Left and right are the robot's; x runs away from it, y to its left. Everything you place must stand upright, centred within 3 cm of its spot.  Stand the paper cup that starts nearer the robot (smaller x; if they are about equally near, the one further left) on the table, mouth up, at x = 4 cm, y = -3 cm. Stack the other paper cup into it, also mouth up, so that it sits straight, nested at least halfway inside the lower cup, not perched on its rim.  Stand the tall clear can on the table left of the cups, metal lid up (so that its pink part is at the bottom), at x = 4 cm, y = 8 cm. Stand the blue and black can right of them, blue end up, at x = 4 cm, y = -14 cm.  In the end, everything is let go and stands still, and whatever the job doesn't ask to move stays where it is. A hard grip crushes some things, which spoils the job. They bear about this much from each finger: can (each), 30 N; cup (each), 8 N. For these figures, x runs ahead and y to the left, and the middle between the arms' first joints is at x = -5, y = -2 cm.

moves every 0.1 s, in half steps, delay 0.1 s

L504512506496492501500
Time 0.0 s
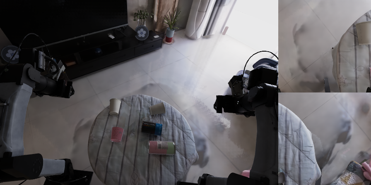C550 R595631340506588548599499489092 L419630359507587549599498489092

L509524509491484501500
L540554526481484500500
L565578540475484500500
L590602553466486501500
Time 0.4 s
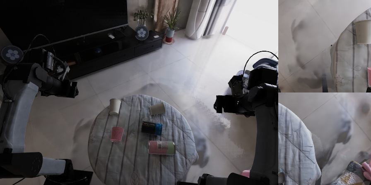C550 R595631340506588548599499489092 L426637362506591542600497491092

L603614557463486503500
L609616559461486502500
L611614560463486503500
L609602566468486502500
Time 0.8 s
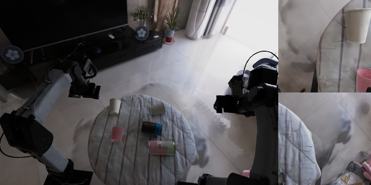C550 R595631340506588548599499489092 L443656370504598520600497493092

L609594566472488501500
L594580554476492503500
L582568544478494501500
L559542530485496499500
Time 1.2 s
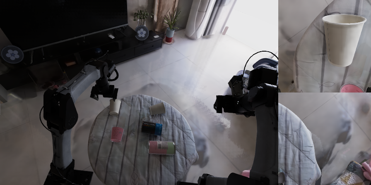C550 R595631340506588548599499489092 L459674380499600501600501496092

L543524523492496497500
L527506513
L518496508
L514496503
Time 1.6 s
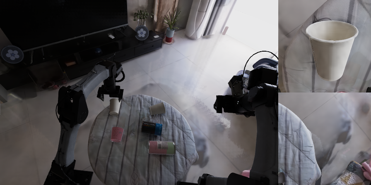C550 R595631340506588548599499489092 L464679383498600496600502497092

L515498501
L513498500
L513498500
L512498502
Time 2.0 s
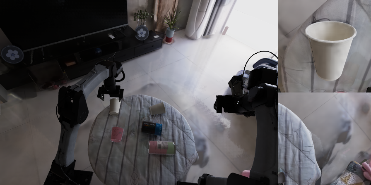C550 R595631340506588548599499489092 L464679383499600496600501497092

L508500501
hold
hold
hold
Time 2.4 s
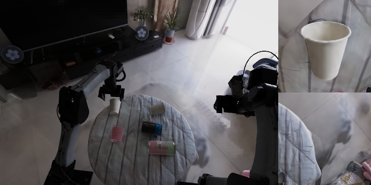C550 R595631340506588548599499489092 L466679383500600496600500497092

hold
L499510508
L501518517497502501500
L499540527
L498558531497502501500
L494578523
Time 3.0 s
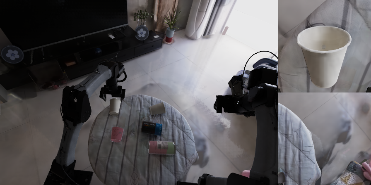C550 R595631340506588548599499489092 L467683385499600494600501497092

L495588515
L487582500
L485572493495502503500
L487552496
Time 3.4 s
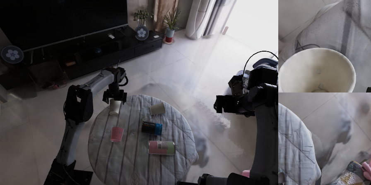C550 R595631340506588548599499489092 L468695389500600496600500497092

L487538496
L487524496
L487518496
L487514496
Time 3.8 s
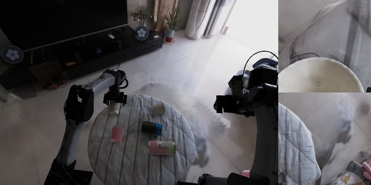C550 R595631340506588548599499489092 L468700389500600496600500497092

L487514496
L486514497
L487514496
L488508498499502502468
L489504501500500500468
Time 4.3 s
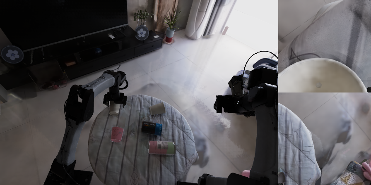C550 R595631340506588548599499489092 L468701388499600495600501497084

L491500501500500500485
L495498503
L499496502
L502496501
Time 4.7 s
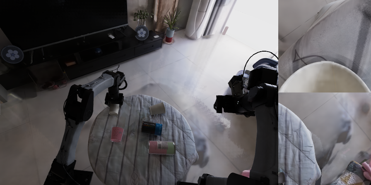C550 R595631340506588548599499489092 L467702388499600494600501496062

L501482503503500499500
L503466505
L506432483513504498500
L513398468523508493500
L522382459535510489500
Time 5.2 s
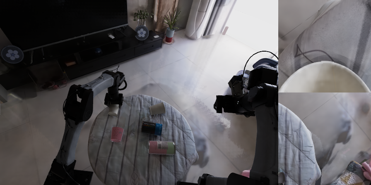C550 R595631340506588548599499489092 L465700386499600493600501496062

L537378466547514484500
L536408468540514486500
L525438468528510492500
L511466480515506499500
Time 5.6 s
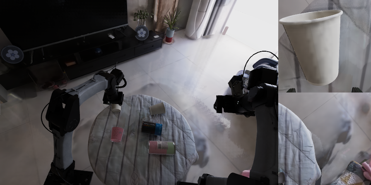C550 R595631340506588548599499489092 L470685381508599513599493490061

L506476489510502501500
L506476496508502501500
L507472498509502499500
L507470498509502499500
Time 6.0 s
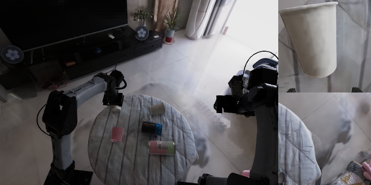C550 R595631340506588548599499489092 L470685379508599515599493489061

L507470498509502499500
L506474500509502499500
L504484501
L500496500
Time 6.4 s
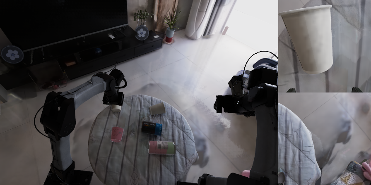C550 R595631340506588548599499489092 L471682379509598518599493487061

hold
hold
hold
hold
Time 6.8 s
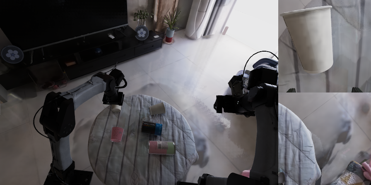C550 R595631340506588548599499489092 L471682379509598519599493487061

L502500501500498500531
L502500501500500500531
L500500500500500500515
hold
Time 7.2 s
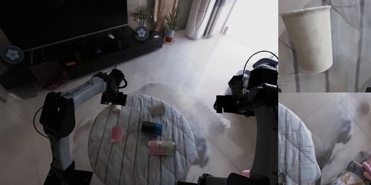C550 R595631340506588548599499489092 L471682379509598519599493487091

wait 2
L501500515498496499500
L503502528494492500500
L502506564487486502500
L499524590478480503500
L489544591473478506500
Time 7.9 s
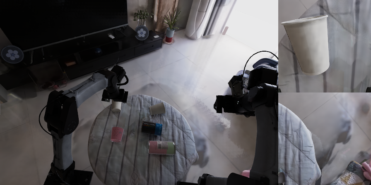C550 R595631340506588548599499489092 L473679383507598516599494489091

L482550580471478505500
L485570550473484506500
L488594530473488504500
L491604509478490503500
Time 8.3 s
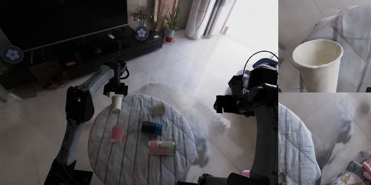C550 R595631340506588548599499489092 L470685395500600504600500498091

L492600504483492501500
L493578502488494498500
L491568497487494500500
L489558494487494500500
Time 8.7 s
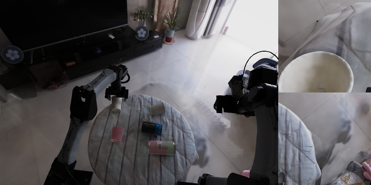C550 R595631340506588548599499489092 L470695396499600500600501499091

L489552494487494500500
L489546494487494500500
L489542494489494501500
L489542494489494501500
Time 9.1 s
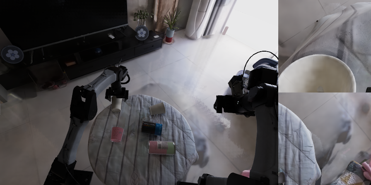C550 R595631340506588548599499489092 L470697396499600500600501500092

L489540494487494500500
L491534497490496499469
L494520498494498498469
L500502500499498497485
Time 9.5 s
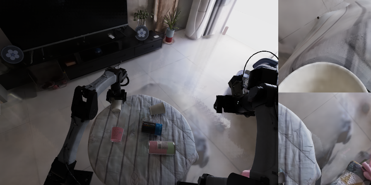C550 R595631340506588548599499489092 L469702395499600495600501502069

L503496499
hold
hold
hold
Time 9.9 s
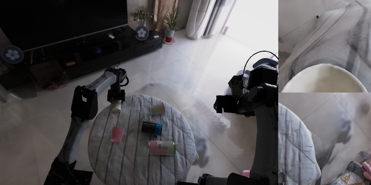C550 R595631340506588548599499489092 L469702395499600494600501502062

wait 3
L500496500
L500496500
L500496500
L500496500
L500496500
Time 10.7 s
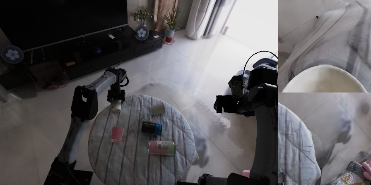C550 R595631340506588548599499489092 L469703395499600494600501502062

L500494500
L501494503
L501494503
L501494503
L501494503
L501494503
L501494503
L501494503
L501494503
L501494503
L501494503
L501494503
L501494503
L501494503
L501494503
L501494503
L501494503
L501496503
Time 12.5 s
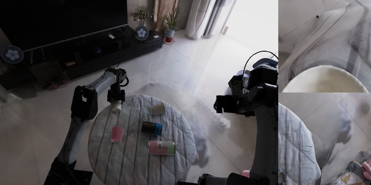C550 R595631340506588548599499489092 L469702395499600494600501502061

hold
hold
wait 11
L499486502
L501468503502502501500
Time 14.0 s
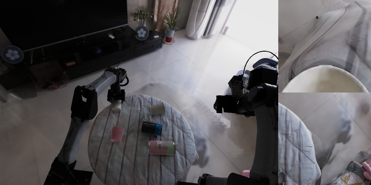C550 R595631340506588548599499489092 L469702395500600495600500502061

L509440484511506499500
L516424459517508499500
L526420447527512494500
L542430449534516492500
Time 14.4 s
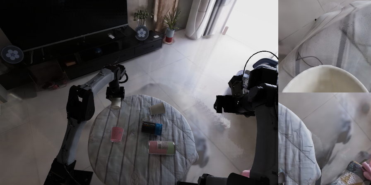C550 R595631340506588548599499489092 L470690393503600503600497501061

L535464453525514496500
L520494458515510501500
L503518473503504505500
L496526482497502509500
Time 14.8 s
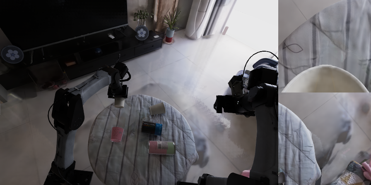C550 R595631340506588548599499489092 L477679388512597520599489493061

L496526488497502509500
L496526488497502508500
L496526488496502507500
L496524488496502507500
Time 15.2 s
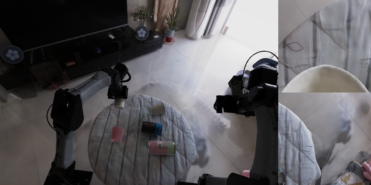C550 R595631340506588548599499489092 L477679388511597520599490493061

L498516493498502506500
L498514493
L499510497
L500506500
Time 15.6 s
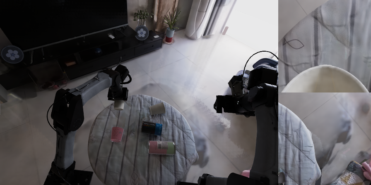C550 R595631340506588548599499489092 L476681386509598519599493492061

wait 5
L498488499502500501500
L498474499
L506456470516504501500
L514438446532510498500
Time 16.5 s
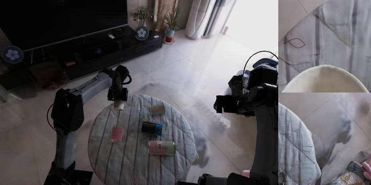C550 R595631340506588548599499489092 L476681386508598519599494492061

L528424417553516492500
L535424406567520489500
L530440396571518488500
L522458389570516492500
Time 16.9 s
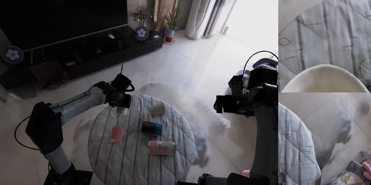C550 R595631340506588548599499489092 L484670372520585548597490476061

L511476384568512493500
L508482382570508494500
L503498377566506492500
L501508376561502493500
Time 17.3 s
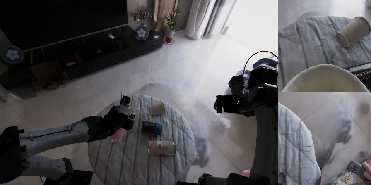C550 R595631340506588548599499489092 L493665349539556573590491458061

L501530376554500497500
L507540378549500497500
L514558382542500501500
L519576386538502506500
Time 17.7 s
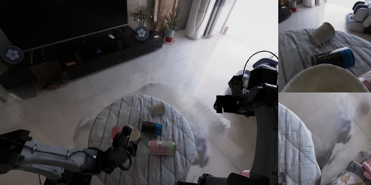C550 R595631340506588548599499489092 L500669323554529579584494445061

L516584413528502505500
L513588437519502506500
L501580473514498509500
L496570492509496509500
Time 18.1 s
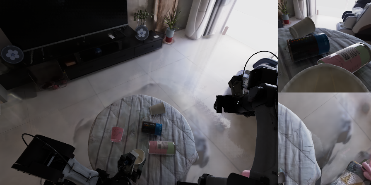C550 R595631340506588548599499489092 L506681306560517578580496440061

L492550504507496511500
L492536504506498508500
L495522503504498506500
L495520503505498510500
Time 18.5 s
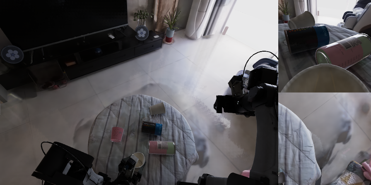C550 R595631340506588548599499489092 L506687305559516579580496441061

L495516503505498510500
L497514503504500508500
L497512501504500508500
L497514501503500509500
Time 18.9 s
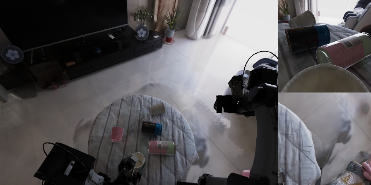C550 R595631340506588548599499489092 L505688306559516579581497441061

L497510501504500508500
L499506502
hold
hold
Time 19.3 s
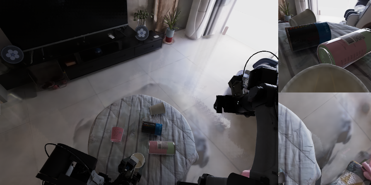C550 R595631340506588548599499489092 L505690306558516580581500441061

hold
R486506497502484501500 L500500500500500500531
R473512497503468503500 L500500500500500500531
R453530489508444503500 L502484501499500497515
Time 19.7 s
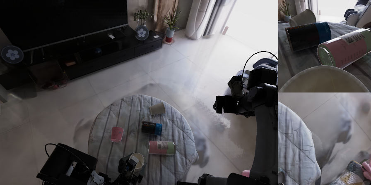C550 R594633340505588547600499492092 L505690306558516580581501441084

R438536484514426503500 L503468499497500495500
R427548472516412503500 L509432497497504495500
R423556470520404503500 L519394494494508492500
R423564472520402503500 L525376527493506496500
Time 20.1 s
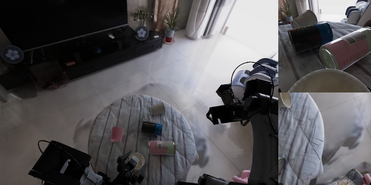C550 R587642336487588547597502524092 L504686306558518580580507441091

R423564470522400503500 L531370559490506499500
R423564470522400505500 L510374596491500503500
R425566471523400506500 L495380610492500506500
R426566469523402506500 L467390613491498509500
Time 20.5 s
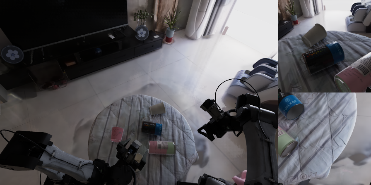C550 R577656330464585537576504565092 L503669318552524582582511444091

R426570469521402507500 L448400611489498513500
R426570469518406510500 L427414604483496513500
R428572470513412511500 L418424599479494512500
R437560475511428510500 L413432596471490511500
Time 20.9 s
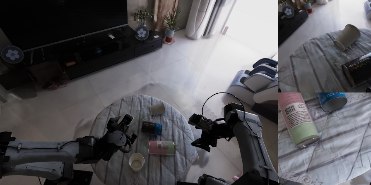C550 R567669323447583519539504592092 L489659340537538584585522452092

R446548478509442511500 L414434594465486511500
R459532484507460511500 L413434591460480508500
R470520490505472510500 L413440591454476504500
R478508497506482508500 L427454575460478501500
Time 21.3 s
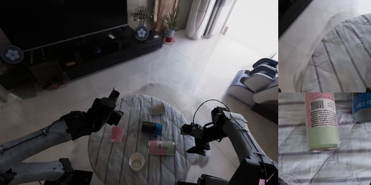C550 R560678320441581504512504599092 L468652357514561578589526463092

R484502499504488508500 L441462558468482496500
R485500499504492508500 L456468538475486492500
R487498500502496507500 L460470531482488492500
R487498500502496507500 L483472520491494491500
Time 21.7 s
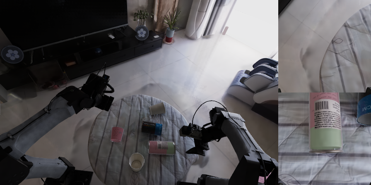C550 R560679320441581502507503600092 L454649367499578563593524472092

R487498500502496507500 L498476512499498491500
R490500499503496505500 L505478504501502490500
R492500499 L504478501503500491500
R496498501 L503478503503500492500
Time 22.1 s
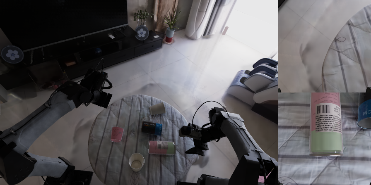C550 R558679319439579501505502600092 L454649368499579561593523472092

L501478503503500492500
L501482503503500492500
L500490500
L501492498
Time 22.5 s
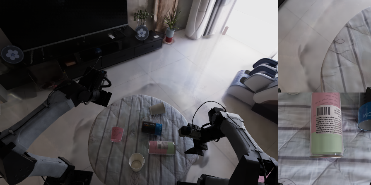C550 R558678319438579501505502600092 L454647369501579562594521472092

L501492498
L498494499
L498496499
L498496499
L499496497
L499496497
L498496499
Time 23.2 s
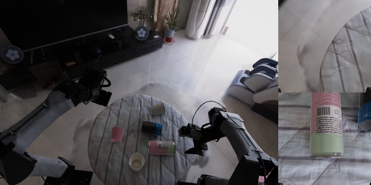C550 R558678319438579501505502600092 L454647369502578562594520472092

hold
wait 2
R488504498492508499500
R474510496485516501500
R451528496485512499500
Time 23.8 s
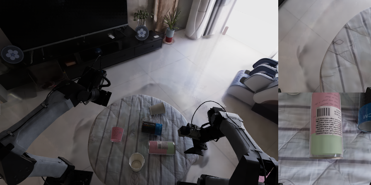C550 R557679320439579501505502600092 L454646368502578562594520472092

R433542492487508500500
R434566489489504501500
R447584487489504501500
R466580487489506501500
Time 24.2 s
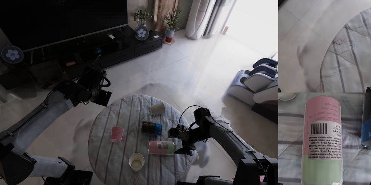C550 R546687322439579503503499600092 L454646368502578562594520472092

R477572486487506500500
R487554489490504499500
R492540491492504499500
R497526491492504499477
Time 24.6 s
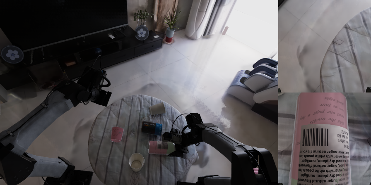C550 R542696322439579503503499600092 L454646368502578562594520472092

R501518490492504499477
R501514490492502499489
R501512490494502500500
R503512491494502498500
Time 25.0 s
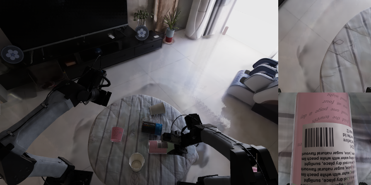C550 R541698322439579503503499600070 L454646368502578562594520472092

R503512491494502498500
R503508492
R501506496
R501504498
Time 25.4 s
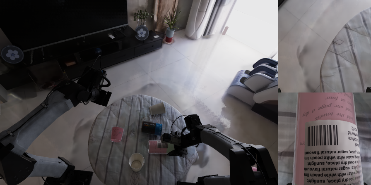C550 R542699321439579501504501600070 L454646368502578562594520472092

hold
hold
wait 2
R502502501500500500495
R502500501500500500495
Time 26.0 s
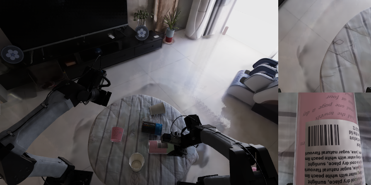C550 R541699321439579501504502600069 L454646368502578562594520472092

R502500501500500500494
R502500501500500500494
R502500501500500500494
R502500501500500500494
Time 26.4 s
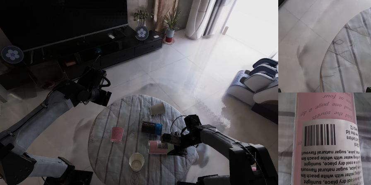C550 R541699321439579501504502600063 L454646368502578562594520472092

R502500501500500500495
R502500501500500500495
R501486504502500501507
R500472506504500501500
R487442506486520504500
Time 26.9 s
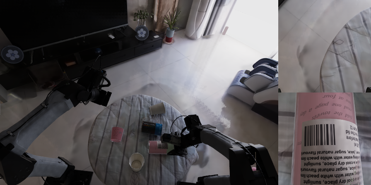C550 R542699320439579500504503600062 L454646368502578562594520472092

R475412511469538504500
R447404520456552506500
R425412517445558507500
R413422503433562505500
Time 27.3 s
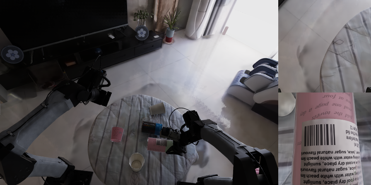C550 R538690319439579495519521596062 L454646368502578562594520472092

R408422497423564504500
R405420494420564501500
R403414493418564498500
R402406491420562494500
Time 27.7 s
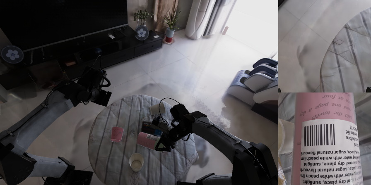C550 R525681317439577483544552573062 L454646368502578562594520472092

R401402488419562490500
R399400486419560484500
R401402482418560479500
R403412480418558475500
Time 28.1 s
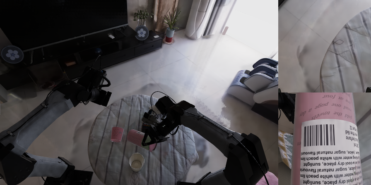C550 R510668315440574469566567533062 L454646368502578562594520472092

R404420477419558471500
R408442473419556465500
R408456472420554461500
R409482470422554455500
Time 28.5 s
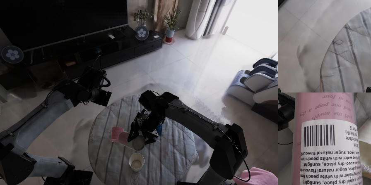C550 R496660311444570456581557488062 L454646368502578562594520472092

R409498470423552451500
R412520467427550446500
R415534465432546446500
R430550468447532457500
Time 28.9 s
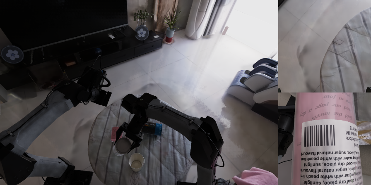C550 R482665307451566443585522453062 L454646368502578562594520472092

R444560473463520471500
R460550487481512487500
R475540492491508497500
R489526490492504499500
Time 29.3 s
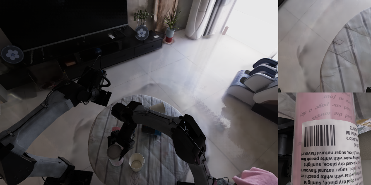C550 R475677304455564437582500442062 L454646368502578562594520472092

R495522490492502499500
R493510489494502500500
R495506490
R497506491
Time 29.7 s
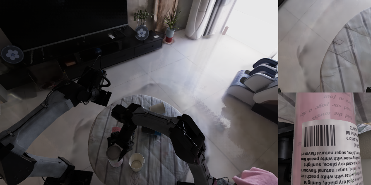C550 R474679304454563437580499440062 L454646368502578562594520472092

R499506491
R499506491
R498506493
R500506494
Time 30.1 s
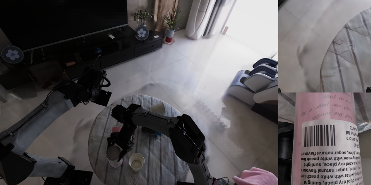C550 R474679304453562437580499440062 L454646368502578562594520472092

R499506496
R501506498
R501506498
R501506498
R501504498
R501504498
R501504498500498500531
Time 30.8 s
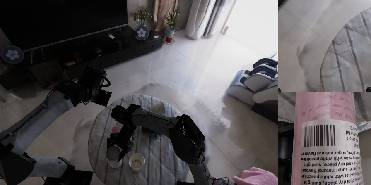C550 R473679303454562436580498440062 L454646368502578562594520472092

R502504501500498500531
R501500504502500501516
R500492506
R500490506
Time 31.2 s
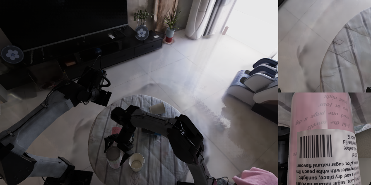C550 R474681302456562436581496441092 L454646368502578562594520472092

R500488506
R503484516505496510500
R510478528510492514500
R523464556512492515500
R536450588515494513500
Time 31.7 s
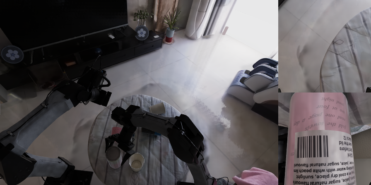C550 R475680303457562435582497443092 L454646368502578562594520472092

R561456615515508501500
R585474623513520487500
R599492628515528480500
R599502632520532479500
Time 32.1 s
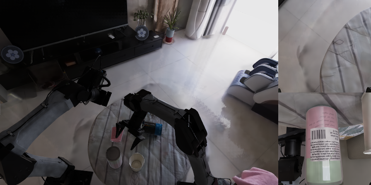C550 R488674319454566440577495436092 L454646368502578562594520472092

R601508633524534478500
R603508629524536478500
R604506630525538477500
R606502632525540475500
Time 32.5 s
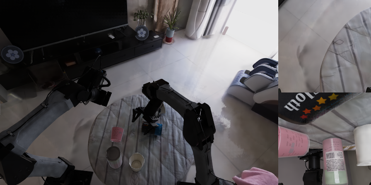C550 R507676342452577458560494420092 L454646368502578562594520472092

R605502634523542474500
R606508637523544474500
R604514631521542475500
R599512626518540477500
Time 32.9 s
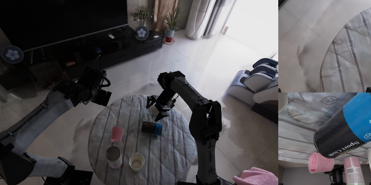C550 R522676360453585476542498409092 L454646368502578562594520472092

R580508607516534482500
R564504587513528485500
R547502566512520489500
R539500555509516492500
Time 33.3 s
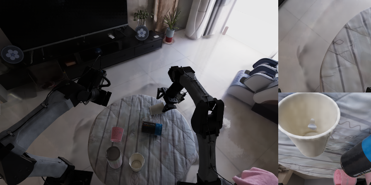C550 R535678376457590490526502403092 L454646368502578562594520472092

R523498537506510494500
R513498523506508496500
R509498516503506497500
R509498509
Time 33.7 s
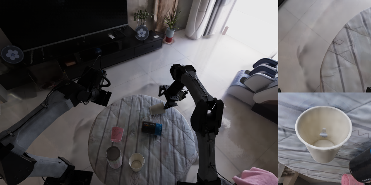C550 R537678380458591494523505403092 L454646368502578562594520472092

R509498511
R509498511
R507498511
R504500506
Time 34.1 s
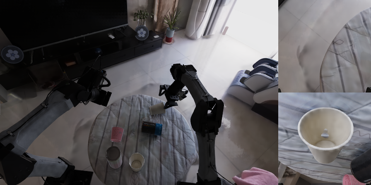C550 R538677381459591496522505403092 L454646368502578562594520472092

hold
hold
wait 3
R505510504498498499500
R511520506
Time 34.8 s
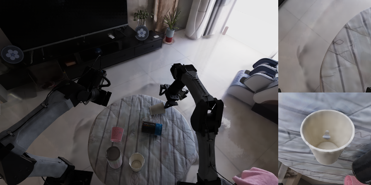C550 R538678382459591496521505402092 L454646368502578562594520472092

R515544501488500498500
R518564491482502498500
R505582491485500499500
R493590489492498499500
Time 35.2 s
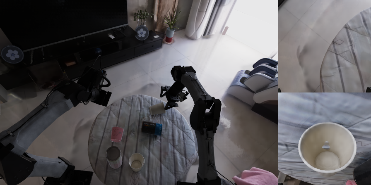C550 R541684383460591492519500402092 L454646368502578562594520472092

R485582487494496500500
R487568483494496500500
R488550485
R486538485
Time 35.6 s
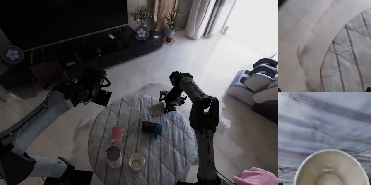C550 R541696384460591492519500402092 L454646368502578562594520472092

R487528483
R487522483
R487518481
R489518484
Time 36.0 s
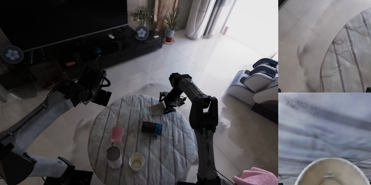C550 R541698384460591492519500402092 L454646368502578562594520472092

R489518484
R489516484
R490512486497498501469
R492506491500498500469
R497498495500500500485
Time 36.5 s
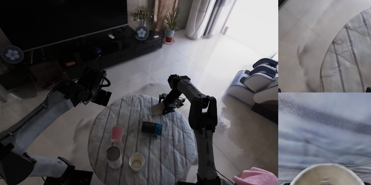C550 R539700382460591490520498402070 L454646368502578562594520472092

R499496497
R499496497
R499494497
R498484499502498501500
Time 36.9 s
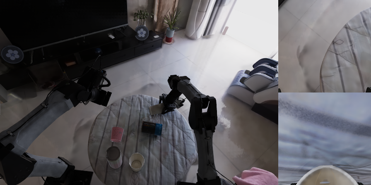C550 R539701382460591490520498402063 L454646368502578562594520472092

R497472503506496502500
R490442499511484506500
R484412491516472509500
R478400495525468513500
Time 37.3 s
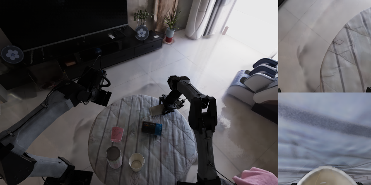C550 R539700379461591486522494403062 L454646368502578562594520472092

R478394503534468513500
R482406504529476514500
R484428499522480511500
R490452499514488509500
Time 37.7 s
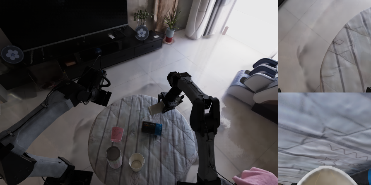C550 R536689378459591489536505407062 L454646368502578562594520472092

R494464500510492508500
R496468501508494507500
R495466503508496507500
R495466503508496507500
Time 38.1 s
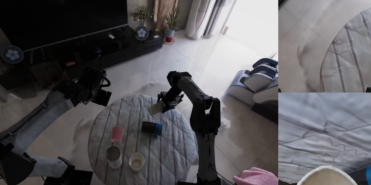C550 R536689377460591489538506408062 L454646368502578562594520472092

R497466503508496507500
R497470503506498506500
R499480504504498506500
R500490506
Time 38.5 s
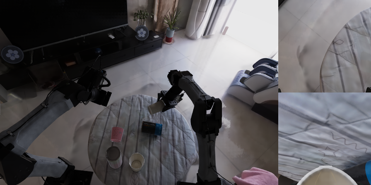C550 R535685377457590491539509409062 L454646368502578562594520472092

R502494507
R502496507
R504496508
R502496507
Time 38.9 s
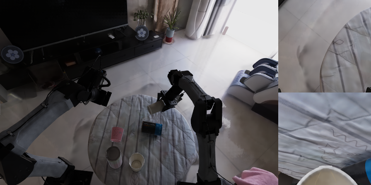C550 R535685377456590490540510409062 L454646368502578562594520472092

R501498504
hold
R502504501
R502504501
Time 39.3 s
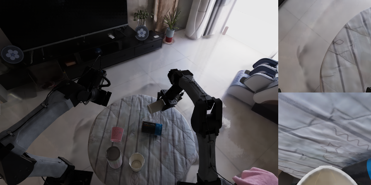C550 R535684378456590492540511409062 L454646368502578562594520472092

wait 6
R500504500
R500504500
R494496492506490502500
R491486482511478506500
R484464461526462511500
R477440442539448517500
R465414429552436521500
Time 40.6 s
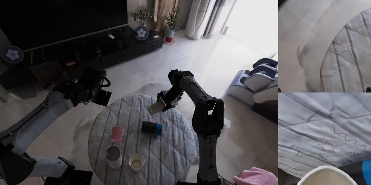C550 R535683375455589492548517414062 L454646368502578562594520472092

R453404421559426524500
R447414413561422525500
R450428410561420525500
R453438408561420525500
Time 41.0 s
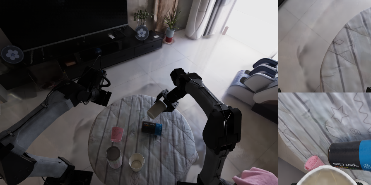C550 R529667364446584503569546445062 L454646368502578562594520472092

R453444408563420527500
R451450408563420527500
R451456406563420525500
R451464406563420525500
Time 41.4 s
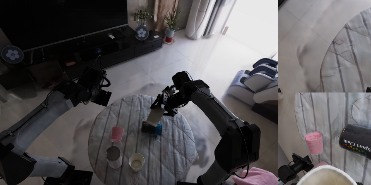C550 R523657351434575506574566492062 L454646368502578562594520472092

R454468405565420526500
R456476405565420526500
R456482403565420526500
R456492405565420526500
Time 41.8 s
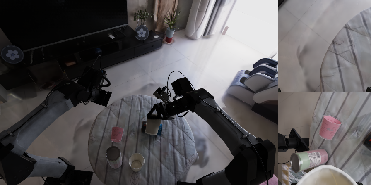C550 R516652338424565502560569542062 L454646368502578562594520472092

R458498404565420526500
R460506405565422526500
R462510405565422526500
R462518405565422526500
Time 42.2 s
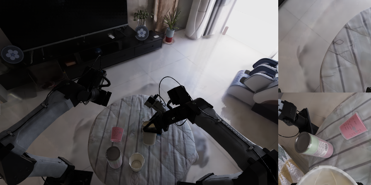C550 R509651325419557491528553580062 L454646368502578562594520472092

R464526406565422526500
R466534406559426524500
R467538409556430523500
R472536419546440520500
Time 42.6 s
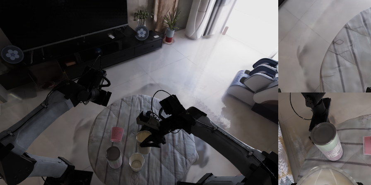C550 R503654312419554477489525596062 L454646368502578562594520472092

R479536430535450516500
R488528448523464512500
R492524460516474509500
R497518472506484506500
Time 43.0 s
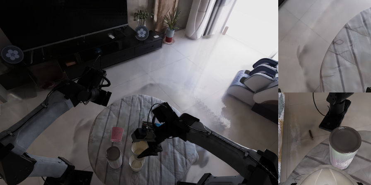C550 R499658303422553468465505594062 L454646368502578562594520472092

R499516477501490504500
R502514482499494502500
R503514480497494501500
R502512482496494501500
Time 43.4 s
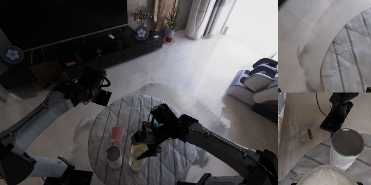C550 R498659302422553467462501592062 L454646368502578562594520472092

R504512482496496501500
R503508486
R501504490
R500498494
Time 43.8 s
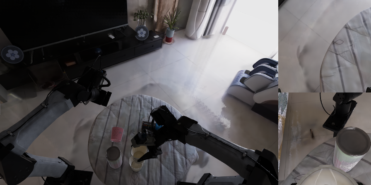C550 R499660301423553465460502592062 L454646368502578562594520472092

hold
hold
hold
hold
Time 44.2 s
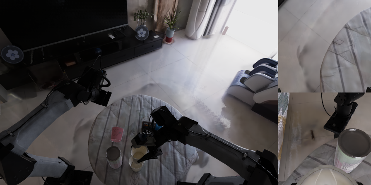C550 R499660300422552465460502592062 L454646368502578562594520472092

R496504501499504496500
R494508500499506491500
R488518492501504492500
R485528489504500493500
R490548492504502493500
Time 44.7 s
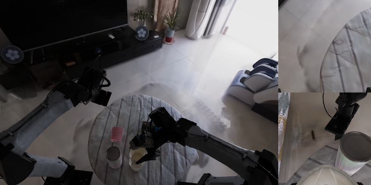C550 R496661298423552464458501591062 L454646368502578562594520472092

R497564501503504492500
R504576506499506489500
R504580508499506489500
R501574509499506491500
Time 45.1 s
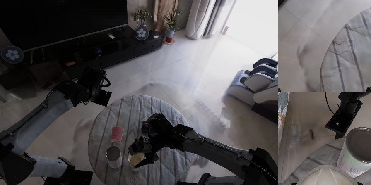C550 R496669297422552465458499591062 L454646368502578562594520472092

R502566507499504491500
R502550507499504491500
R501540509499504491500
R501528509501504492500
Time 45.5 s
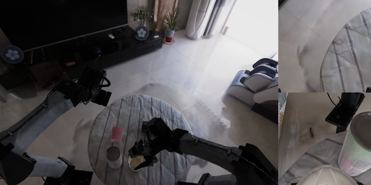C550 R496676297422552465458499591062 L454646368502578562594520472092

R501524509501504492500
R501520509501504492500
R501520509501504492500
R501520509500504494531
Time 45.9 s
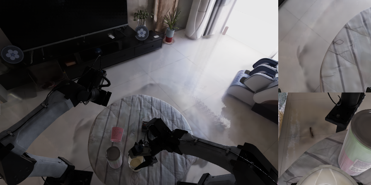C550 R496676297422552465458499591062 L454646368502578562594520472092

R501520509500504494531
R502516507500504494515
R501510504
R501504504
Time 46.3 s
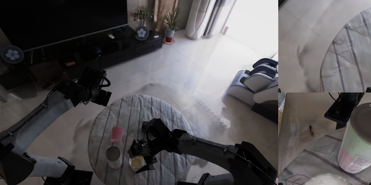C550 R496678298423554466459500591092 L454646368502578562594520472092

hold
hold
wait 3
R501482503503496503500
R504466506506494506500
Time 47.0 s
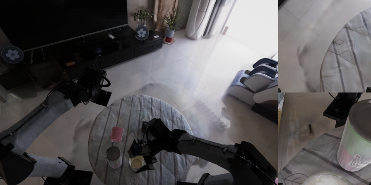C550 R496679298424555466460501592092 L454646368502578562594520472092

R513432517509496509500
R518394529515496513500
R534396556520504515500
R547420575525510513500
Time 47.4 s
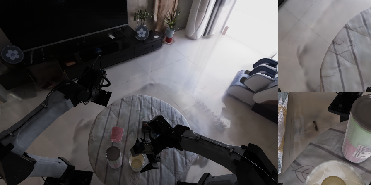C550 R501674299427558465461506592092 L454646368502578562594520472092

R575464597522522503500
R593490613520530498500
R606502626521536494500
R611510628518538489500
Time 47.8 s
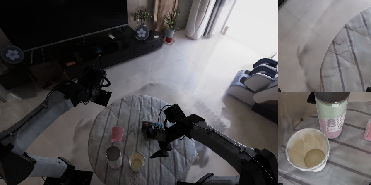C550 R518672316423562483482504598092 L454646368502578562594520472092

R615516625513536487500
R615516623509536486500
R598512604508530488500
R583508587508524490500
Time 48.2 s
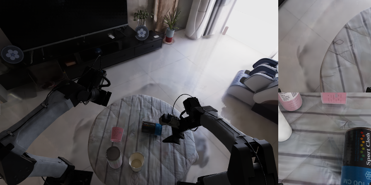C550 R537677336427568502507505600092 L454646368502578562594520472092

R561502563508516494500
R547498547508510496500
R528490530507504498500
R514486521509500499500
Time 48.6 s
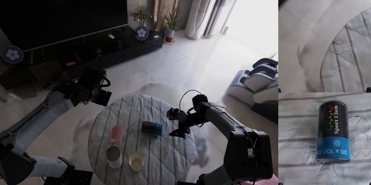C550 R544680342429570507515505599092 L454646368502578562594520472092

R505484516509500499500
R506484515508500501500
R504484512506500500500
R504484512506500500500
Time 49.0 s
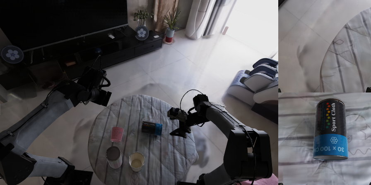C550 R545680343429570508516505599092 L454646368502578562594520472092

R503486511506498500500
R502490507
R501494504
hold
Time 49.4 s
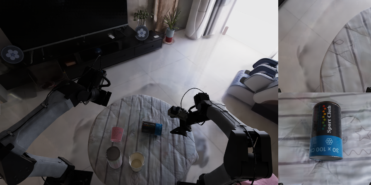C550 R546678344429570510515502599092 L454646368502578562594520472092

hold
hold
hold
R492508499492508499500
R485516499484514499500
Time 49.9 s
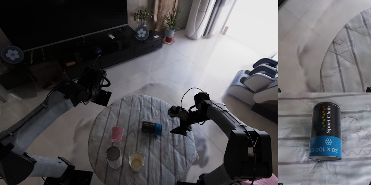C550 R546678345429570510515502599092 L454646368502578562594520472092

R460532501480518497500
R433546499480518496500
R415568489482510498500
R415582482484506499500
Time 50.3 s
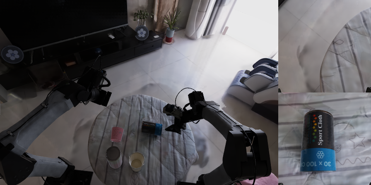C550 R538680348430570514519500598092 L454646368502578562594520472092

R434594484488504498500
R449598483488504498500
R468588483489504496500
R477574480489504496500
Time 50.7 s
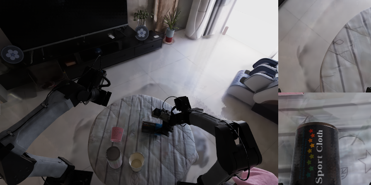C550 R527691350429569514518499598092 L454646368502578562594520472092

R485554480491502497500
R489542482492502497500
R494532481492502497481
R497526478492502497481
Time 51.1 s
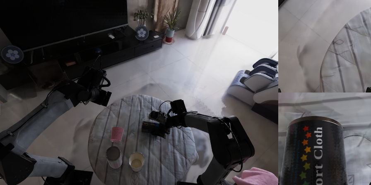C550 R524697351429569514519499598087 L454646368502578562594520472092

R499522478492502497490
R499520478492502497500
R499520478492500497500
R499520478494500498500
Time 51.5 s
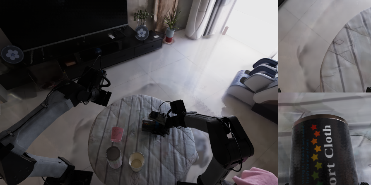C550 R524698351429569514519500598073 L454646368502578562594520472092

R499516483
R499510489
R499504496
hold
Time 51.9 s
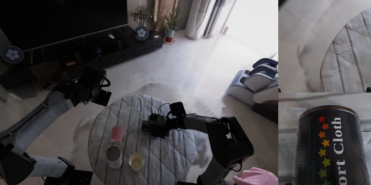C550 R524700348430570513519502598073 L454646368502578562594520472092

hold
R498500499500500500495
R498500499500500500495
R500500500500500500494
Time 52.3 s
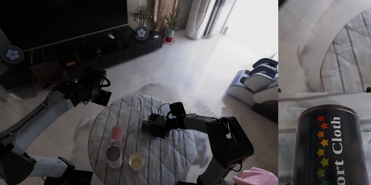C550 R524700348430570513520502598070 L454646368502578562594520472092

R500500500500500500494
R500500500500500500494
R500500500500500500495
R500500500500500500495
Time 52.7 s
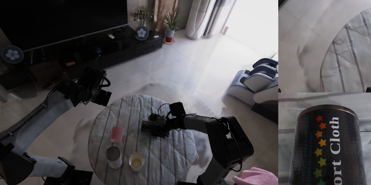C550 R524700348430570513520502598066 L454646368502578562594520472092

R499486502500500500507
R499470504502500501500
R506450502489518494500
R509428503478536491500
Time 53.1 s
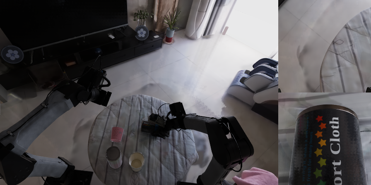C550 R524700347430571511520505598067 L454646368502578562594520472092

R506424494467552485500
R502426488461562483500
R501436473453566482500
R500444468447570480500
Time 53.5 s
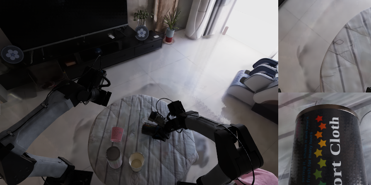C550 R526694339441581505542525587067 L454646368502578562594520472092

R499448466447572480500
R497448465447574480500
R496448463447574480500
R496446463447574480500
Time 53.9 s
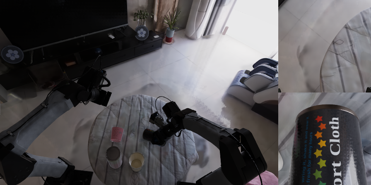C550 R526691327455589491572542555067 L454646368502578562594520472092

R492448461446572480500
R490450459446572480500
R489454456444572479500
R489458450439572480500
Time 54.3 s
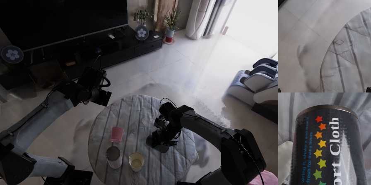C550 R527687317464590475591540512067 L454646368502578562594520472092

R486460447437572481500
R482460446435570480500
R482464446435568480500
R485468444437566481500
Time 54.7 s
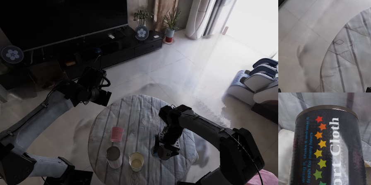C550 R528683306466583456592522468067 L454646368502578562594520472092

R494490449449550483500
R504514451456536485500
R502532469473522493500
R496540488485514499500
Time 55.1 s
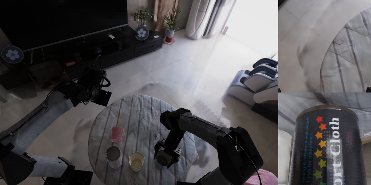C550 R529684297463574444583501445067 L454646368502578562594520472092

R491530501495508503500
R493518502497506503500
R499514502
R504512501
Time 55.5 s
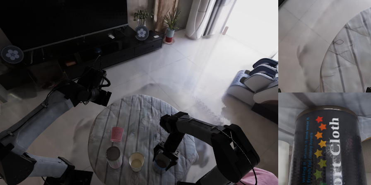C550 R527688296459571443581500441067 L454646368502578562594520472092

R506510500
R506512500
R508512503
R508512503
R508512501
R508512501
R508512501499500496526
R508512503499500496526
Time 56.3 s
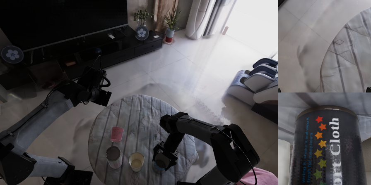C550 R527689297458571443581500441072 L454646368502578562594520472092

R506506502501500496514
R503500503
R503498503
R501498503
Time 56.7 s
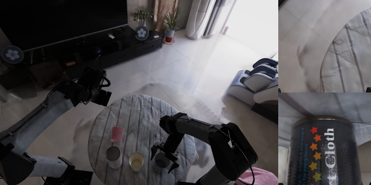C550 R528690296460572443581498441092 L454646368502578562594520472092

R508494515507494504500
R516492527511488506500
R534476556515486507500
R548462583515486507500
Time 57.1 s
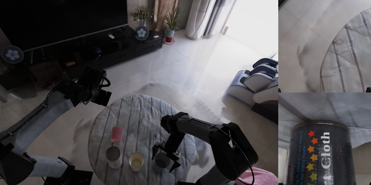C550 R530690298461572443581498442092 L454646368502578562594520472092

R556442599519492506500
R558426597523494508500
R547424581533496509500
R535430571539496509500
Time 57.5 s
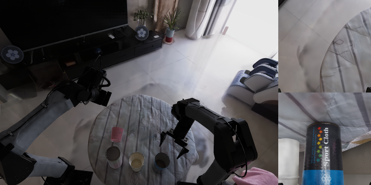C550 R539680311459575448580502440092 L454646368502578562594520472092

R523444546534494507500
R515450532527496507500
R508466520517496506500
R504478514511496504500
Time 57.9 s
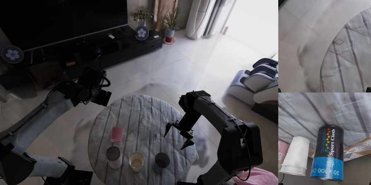C550 R543673318457580458580512441092 L454646368502578562594520472092

R501482511509496503500
R499482508509496503500
R499482508509498503500
R499482508509498503500
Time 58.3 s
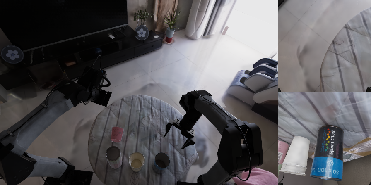C550 R544673318457580458580513442092 L454646368502578562594520472092

R499484508508498503500
R499490504
R499496502
hold
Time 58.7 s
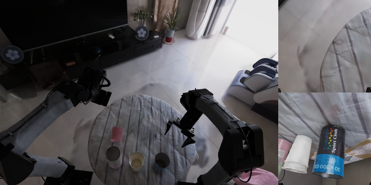C550 R544671319456581461581516443092 L454646368502578562594520472092

hold
hold
hold
hold
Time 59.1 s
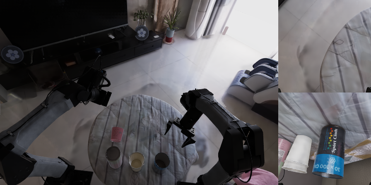C550 R544671319456581461581516443092 L454646368502578562594520472092

hold
hold
hold
hold
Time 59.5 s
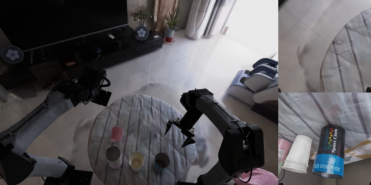C550 R544671319456581461581516443092 L454646368502578562594520472092

hold
hold
hold
hold
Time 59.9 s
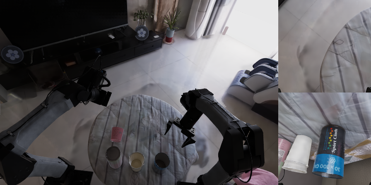C550 R544671319456581461581516443092 L454646368502578562594520472092

done
